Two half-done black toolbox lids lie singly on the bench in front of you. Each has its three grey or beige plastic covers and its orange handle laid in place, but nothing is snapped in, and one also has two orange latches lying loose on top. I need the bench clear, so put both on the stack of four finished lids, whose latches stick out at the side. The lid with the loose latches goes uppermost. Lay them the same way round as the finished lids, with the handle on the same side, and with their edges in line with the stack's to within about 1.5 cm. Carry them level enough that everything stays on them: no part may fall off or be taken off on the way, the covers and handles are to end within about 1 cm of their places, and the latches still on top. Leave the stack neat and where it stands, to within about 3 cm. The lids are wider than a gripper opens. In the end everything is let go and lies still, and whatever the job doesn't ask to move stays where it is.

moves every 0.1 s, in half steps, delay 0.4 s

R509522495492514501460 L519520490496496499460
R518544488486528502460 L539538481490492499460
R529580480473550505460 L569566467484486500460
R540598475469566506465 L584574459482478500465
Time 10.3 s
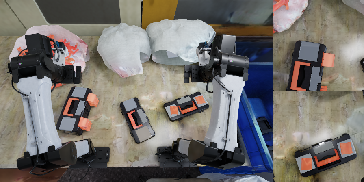C561 R566638344502589546600498501095 L433637342499588547600501500095

R546608476467578508474 L589584455482470500475
R550610476466584510491 L584586457482462500492
R551612478468586514500 L582588458482458500500
R552610477472588516500 L584590461482456498500
R548610474475586521500 L586590461482454498500
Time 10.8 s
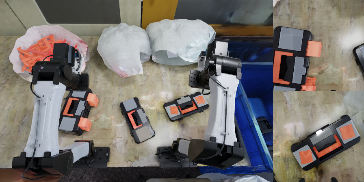C561 R570653339508596528597499475021 L449652335500594533600500499021

R544612475477586525500 L590596461480454497500
R537608477480582530500 L592598462480456495500
R531606482484578532500 L594598460481456493500
R520582488490564527500 L596594460481458489500
R511560493493548521500 L600590459481462487500
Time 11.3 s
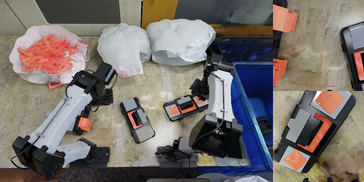C561 R580677333505600500570497429021 L469671324496599516599502514021

R502532500498528514500 L581570468485468488500
R494516501499516508500 L564554474487472490500
R490506497499508506500 L536528487491480493500
R489504494497504506500 L517514490494486497500
R491504493497502506500 L503506490496492499500
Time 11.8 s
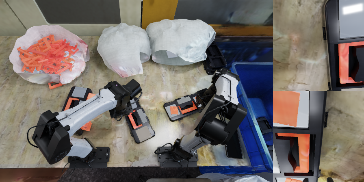C561 R587693330489599494537498407021 L487690316497600503595502532021

R489504491495502505500 L498506488496496501500
R491504491495502505500 L494506487494498503500
R493502491 L494504487494500503500
R495502493 L493502489496500503500
R495502493 L493502489495500505500
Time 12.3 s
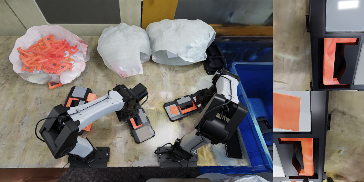C561 R586693331488599495535500406021 L492693316501600501592498540021

R497502496 L491502491495500505500
L493502493
L494502497
hold
hold
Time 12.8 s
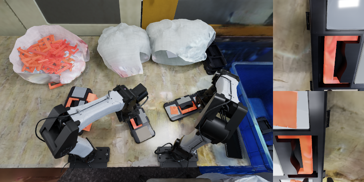C561 R585693330486599494534499406021 L492694315501600500592500540021

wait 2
R504522499 L500520500
R506546497 L500542500
R508560499 L502556498
R513558506504500497500 L508558503
R516534514509500493500 L515534510507500493500
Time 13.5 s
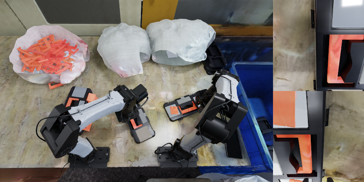C561 R585694329486599493534499406021 L491694314499600498592502540021

R518516518511498493500 L519516513509500491500
R516504518509498493500 L519502513507500491500
R514500514507498495500 L515500510507500493500
R511500511504498497500 L511500508505500495500
R509500509504498497500 L509500505
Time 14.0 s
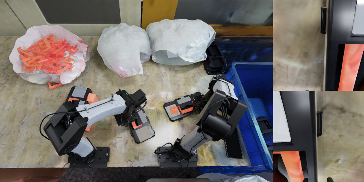C561 R585703327484598491533497406021 L489703313497600496592504540021

R509500509 L508498503
R507498507 L504498503
R505498505
R504498503
hold
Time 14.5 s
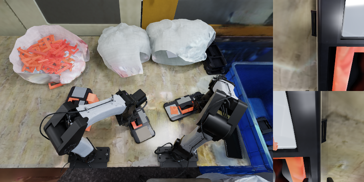C561 R586704328485599493533498406021 L491704314499600498592502540021

hold
hold
hold
hold
hold
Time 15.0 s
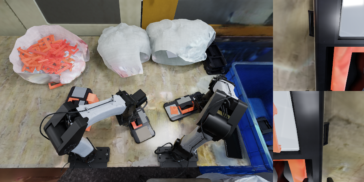C561 R586704329486599494534499406021 L491704314500600499592501540021

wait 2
R500506502 L500508500
R500514502 L500516500
R500520500 L500520500
R498524498 L502522502
R495526495 L504522503
R493528491 L504524503
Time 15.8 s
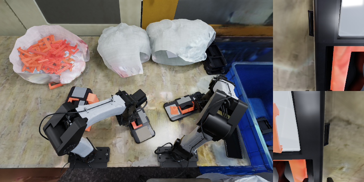C561 R586704329486599494534499406021 L491704314500600499592501540021

R491528489 L504524503
R491526489 L504520503
R490526487 L502516502
R490526487 L502512502
R490526487 L500512500
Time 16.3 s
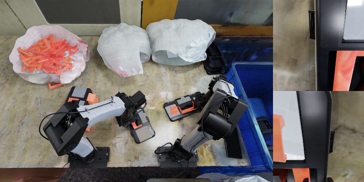C561 R587705330487599495534500406021 L491706314501600500592500540021

R490526487 L500512500
R490526487 L500512500
R490526487 L500510500
R490526487 L500504500
R490526487
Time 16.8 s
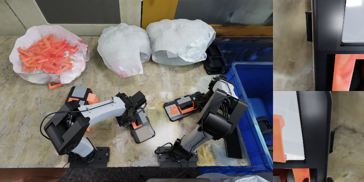C561 R587705330487599495534500406021 L491707314501600500592499540021

R490526487
R490526487
R490526487
R490526487
R488508484
R488488480
R488488480
R490490483
R490490485
R491492489
R493492491
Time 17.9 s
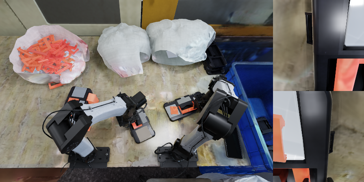C561 R587705330486599495534500406021 L491708314500600499592501540021

R493492491
R493492491
R495496493
R495502493
R495504495
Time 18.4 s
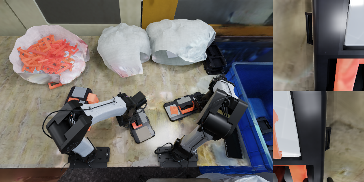C561 R587705329486599494534499406021 L491708314500600499592501540021

R497504496
hold
hold
hold
R500506500
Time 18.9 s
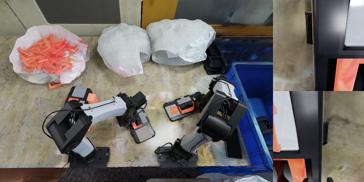C561 R586704328486599494534499406021 L491708314500600499592501540021

R500512500
R502516502
R503518506
R505520509
R505522507
R505524507
R505524507
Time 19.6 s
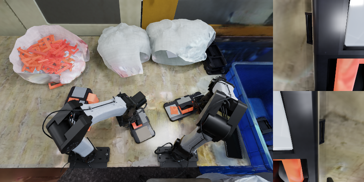C561 R585705327485599493534499406021 L491708314500600499592501540021

R503520506
R503516506
R503514504
R503512504
R503512504
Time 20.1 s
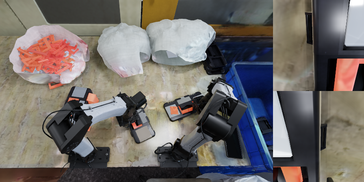C561 R585707327486599494534499406021 L491708314500600499592501540021

R501510504
R502506502
hold
hold
hold
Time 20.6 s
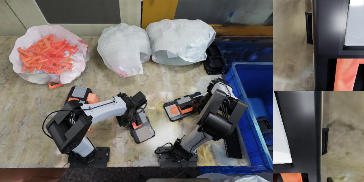C561 R586709328486599494534499406021 L491708314500600499592501540021

hold
R500500500500500500478 L500500500500500500479
R500500500500500500479 L500500500500500500479
R500500500500500500489 L500500500500500500489
R500500498500500500489 L500500500500500500489
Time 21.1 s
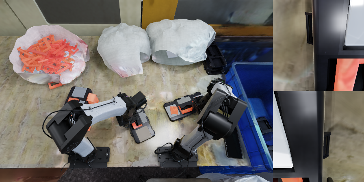C561 R586709328486599494534499406021 L491708314500600499592501540021

R500500498500500500489 L500500500500500500490
R500482498 L500484500
R500464500 L500468500
R500448498 L500442500
R500432500 L502420502
R503440504 L500426500
R503452504 L496444497
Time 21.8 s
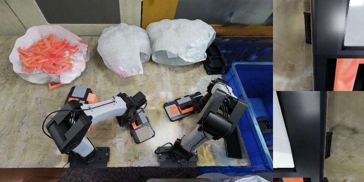C561 R586709328485599494534499406012 L491708314499600498592502540011

R502468502 L491464493
R502474502 L493472493
R503474506 L498470500
R505476507504500497490 L502472502
R505478509504500497490 L502478502
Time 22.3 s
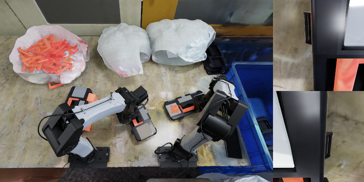C561 R585703327484598492534498406012 L491698314499600498592502540011

R505484507 L502482502
R502494502 L504484503504500497490
L503484504505500495490
L505484505505500495490
L505486505505500495490
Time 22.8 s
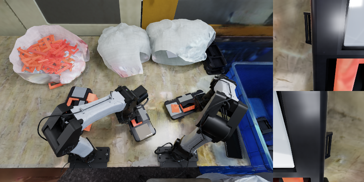C561 R586700328485599494534499406012 L491696313497600497592504540011

L503492504
hold
hold
hold
R487502504500510500490 L479492505500504500490
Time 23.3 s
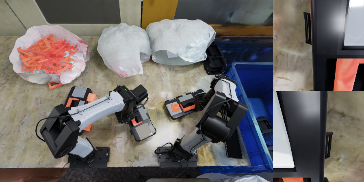C561 R586700328485599494534499406012 L491694314499600499592501540011

R473502507500520500490 L456484510500508500490
R452502512500536500490 L415468517500518500490
R435506516500548500490 L381460519498526502490
R425510518500558502490 L355460515495534505490
R423510520502566502490 L345462510493542509490
R422510522502570502490 L342472507491550509490
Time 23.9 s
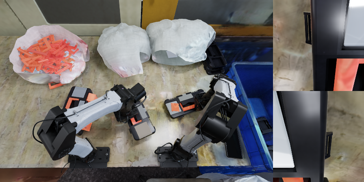C561 R584699329486599494528499404011 L487690317502600501592498539011

R424510524502572502490 L343478510491554507490
R426512525501574504490 L344484518493558505490
R426514525501574504490 L350490523496562501490
R433518521501570504490 L351496527496564501490
R439520520502564502490 L353504531496564501490
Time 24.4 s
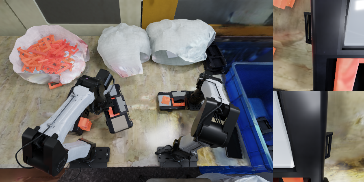C561 R569700332487599499497498400011 L456682323501600501595499530011

R453528518502554502490 L371510529496560501490
R464534515502546502490 L387512528498554500490
R480538512502534502490 L412516527500546500490
R489540507502522502490 L424518526502538500490
R495536505500512502490 L445528521502530500490
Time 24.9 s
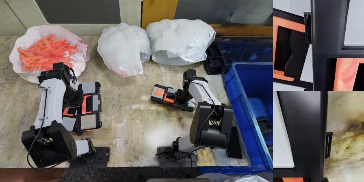C561 R555702335487599503463498407011 L425679327500600499600500507011

R496536503500506502490 L457534519502522500490
R496530501 L474536515500516500490
R494524497 L484538512500510498490
R494520497 L493538505498506498490
R495520495 L496540501
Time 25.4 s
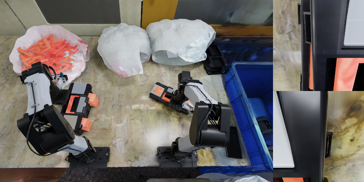C561 R553706337487599507451500413011 L411682331500600499599500488011

R495518495 L496534499
R495518495 L496528499
R497516494 L496524499
R496510497 L498522498
R498506498 L499522496
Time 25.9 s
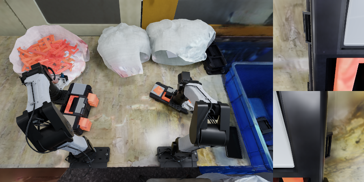C561 R553707337488599508451501413011 L410685332499600500599501485011

R498504498 L499522496
R501502496 L501520496
R501502494 L500512498
R501502494 L500504500
R501502494
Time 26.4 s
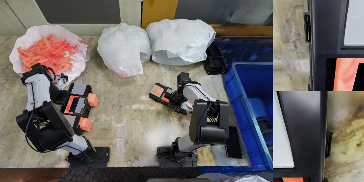C561 R553708337486599507450500413011 L409686332500600500599500484011

R501502494
R501502494
R501502494
R501502494
R501500496
R501500496
R501500496
R501500496
R501500496498500500514 L502502500500500498514
R501500496498500500508 L502502500500500500509
R501500496498500500506 L502502500500500500507
L499494504
R501498506 L497490506
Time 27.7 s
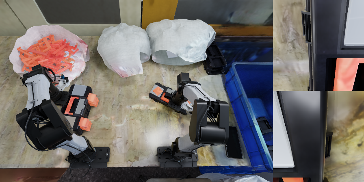C561 R552709337486599507450500413012 L409687332500600499599500484012

R501498506 L497490506
R501498506 L497490506
R501498506 L497490506
R501498506 L497490506
R501474506 L499464506
R501450506 L499438504
R505414505 L514414500500496500500
R509384505 L534408488496494497500
R546382490503496496500 L589434479493480495500
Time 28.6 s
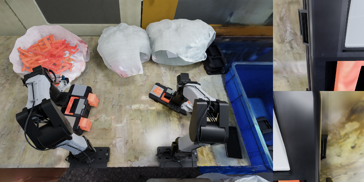C561 R552709336486599505450497413019 L409688332501600499599499484020

R579396468495490493500 L637460474489468494500
R616422447489484491500 L673488470487456494500
R629438438489476489500 L682508467487444494500
R633444439491468489500 L678520469484434496500
R635446443492464487500 L673520474486426498500
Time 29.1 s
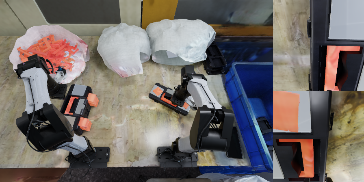C561 R558692338488599508449501414019 L418672335499600503599502487020

R630448450494462487500 L670520480488422498500
R627454454491462489500 L668524484488422498500
R598464462493466491500 L666530494488422500500
R574472471495470493500 L668528508494422501500
R539482483497478496500 L671530518496424501500
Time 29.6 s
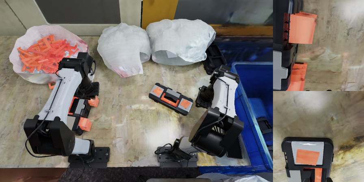C561 R586681328494600503455500411019 L456673332501600499599499510020

R519486494498484498500 L671534522496424499500
R508490499500490498500 L668542526496426499500
R508490503502494498500 L668548526496430501500
R510490503 L666552528496434501500
R510490503 L666556530496436501500
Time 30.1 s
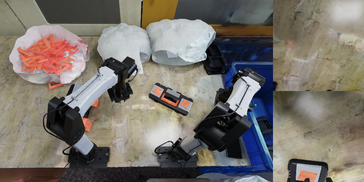C561 R600678322497600499466498406019 L492678332503600493590500544020

R507490505 L653560530496438501500
R506494503 L645562529494440503500
L607554518493452505500
L570546507491462509500
L519532490490474513500
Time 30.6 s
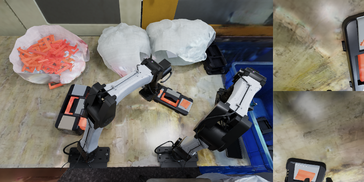C561 R601677322498600499469499405019 L529686340509599495569497572020

L494522487490482515500
L480522481490490515500
L482522484492494513500
L486526486494498513500
L486526486494498511500
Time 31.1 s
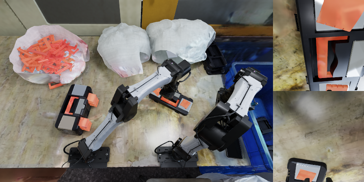C561 R601676322498600500469499405019 L547692345514599497552496585020

L487524488494500511500
L491520491497500510500
L493514495497500506500
hold
L499494504
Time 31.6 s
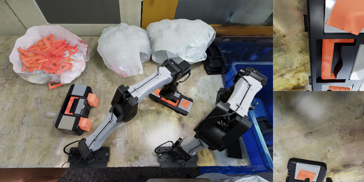C561 R601676322498600500469499405019 L546692343511599495550499587020

L499496504
L499494504
L499494504
L499494504
L500496502
L500496502
L499496504
L500496502
L502518502
L502540500
L504550501
L513540506505502493500
L522508513510502487500
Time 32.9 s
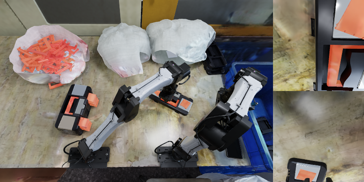C561 R601676322498600500469499405019 L545696342507599493550503586020

L522490513510502487500
L519488511507502491500
L513488506505502493500
L510488503505502495500
L510486503505502495500
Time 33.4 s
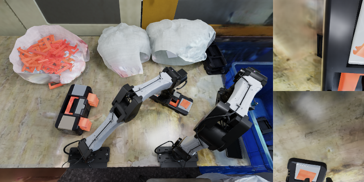C561 R601676322498600500469499405019 L543706341505599491550506586020

L508488501503502494500
L506488499
L504488499
L502492498
L502496498
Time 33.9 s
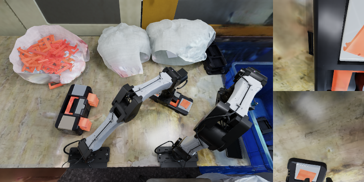C561 R601676322498600500469499405019 L545705342507599493550503586020

hold
hold
hold
L499506496
L497512494
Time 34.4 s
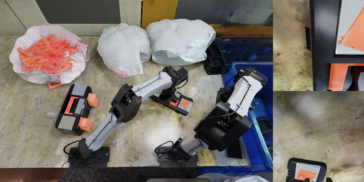C561 R601676322498600500469499405019 L545704342508599494551501586020

L497516494
L500516498
L506512503
L506512503
L504514501
L502518500
L502512500
L502506500
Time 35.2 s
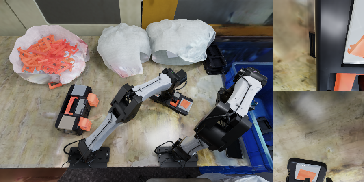C561 R601676322498600500469499405019 L545707342508599493551502586020

L502504500
hold
hold
hold
L500502500500498500480
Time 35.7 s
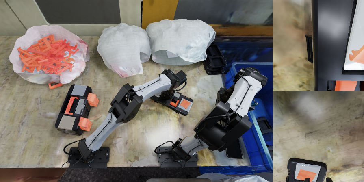C561 R601676322498600500469499405019 L545709342508599493551502586020

L500500500500498500480
L500500500500498500489
L500500500500500500489
L500500500500500500489
L500488500
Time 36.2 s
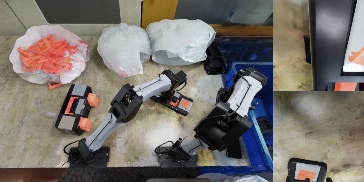C561 R601676322498600500469499405019 L545709342508599493551502586012

L500476500
L500456500
L500436500
L502432502
L498440498
L493464495
L491480495
L495490495
L498492500
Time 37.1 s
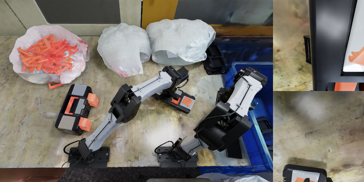C561 R601676322498600500469499405019 L546700342510599495551500586012

L502490502
L502490502
L502494502
hold
hold
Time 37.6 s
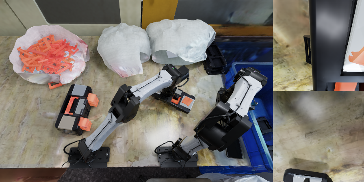C561 R601676322498600500469499405019 L545698341508599493551502586012

hold
L500504500
L500506500
L500506500
L500506500
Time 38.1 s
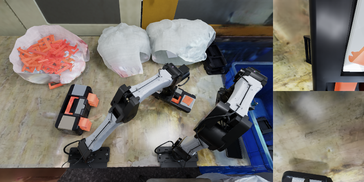C561 R601676322498600500469499405019 L545697342508599494551501586012

L500506500
L500506500
L482498496500506502490
L463492491500510502490
L424474480500522500490
L402444479503532494490
L381416482508542487490
L372410491510546485490
L359424485508552487490
L355440483505554491490
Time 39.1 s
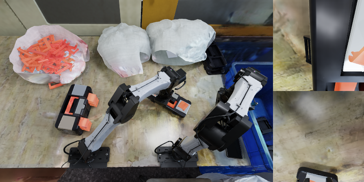C561 R601676322498600500469499405019 L534699335501599488558509581011

L349452482503556494490
L345456484503558494490
L339460483500558498490
L333464480500558500490
L331470484500560500490
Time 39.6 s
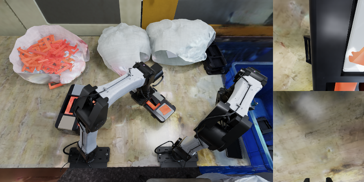C561 R601676322498600500469499405019 L506685332505599490577503564011

L329476484500560502490
L328482489497560504490
L330488492497560504490
L329494496497560504490
L331496496497562504490
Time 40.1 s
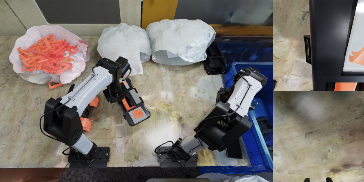C561 R601676322498600500469499405019 L473677331506599490591499541011

L335494498498562502490
L338494501498562502490
L358496508498558502490
L376500510498554502490
L402506507498546500490
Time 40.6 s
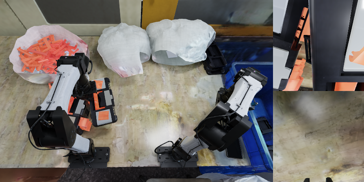C561 R601676322498600500469499405019 L439676333503599490598499518011

L418508507498538500490
L439518506500530500490
L453524508500522502490
L469528506502516502490
L481530504500510502490
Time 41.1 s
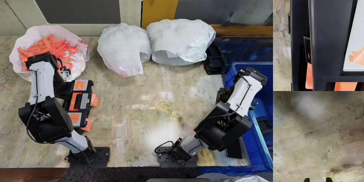C561 R601676322498600500469499405019 L415676334500599489600499494012

L488530500
L490528499
L492522499
L492518497
L493514495
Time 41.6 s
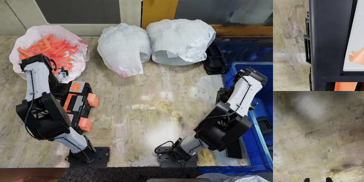C561 R601676322498600500469499405019 L410680336499599489599499484012

L495512493
L495512493
L495512493
L495510493
L495506495
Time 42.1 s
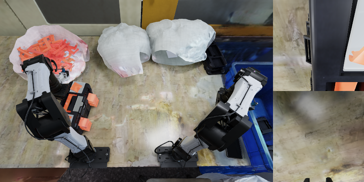C561 R601676322498600500469499405019 L409681336498599490599500484012

L498504498
hold
hold
hold
hold
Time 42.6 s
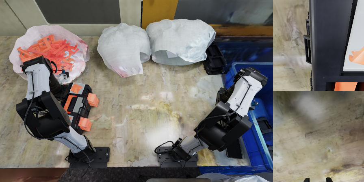C561 R601676322498600500469499405019 L409682335499599489599500484012

L500500500500500498514
L500500500500500498508
L500500500500500498507
hold
hold
hold
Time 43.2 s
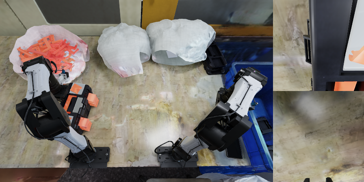C561 R601676322498600500469499405019 L409682335498599489599500483022

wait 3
L502482500
L502466500
L502440502
L502422502
L503430496
L508444489
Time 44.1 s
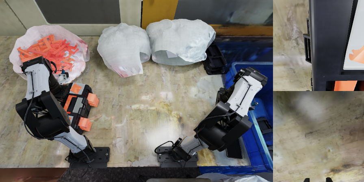C561 R601676322498600500469499405019 L409681335499599488599499484020

L508472485494500497500
L508486489494500497500
L505494493
L502494498
L500494500
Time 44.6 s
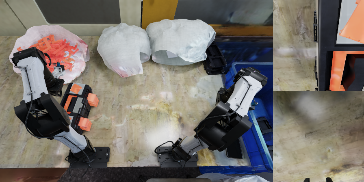C561 R601676322498600500469499405019 L408669336498600490599500484020

L500492502
L500494502
L500496502
hold
hold
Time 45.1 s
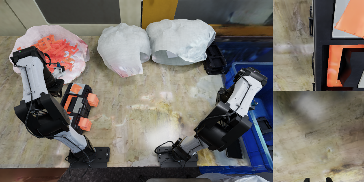C561 R601676322498600500469499405019 L409669335499599488599499484020

hold
hold
hold
hold
hold
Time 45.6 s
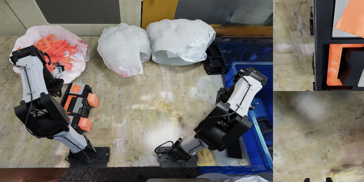C561 R601676322498600500469499405019 L409669335499599489599499484020

hold
hold
hold
hold
hold
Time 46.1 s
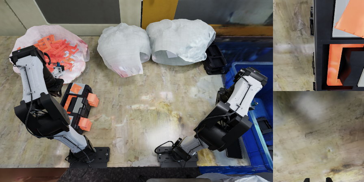C561 R601676322498600500469499405019 L409669336499599489599499484020

done
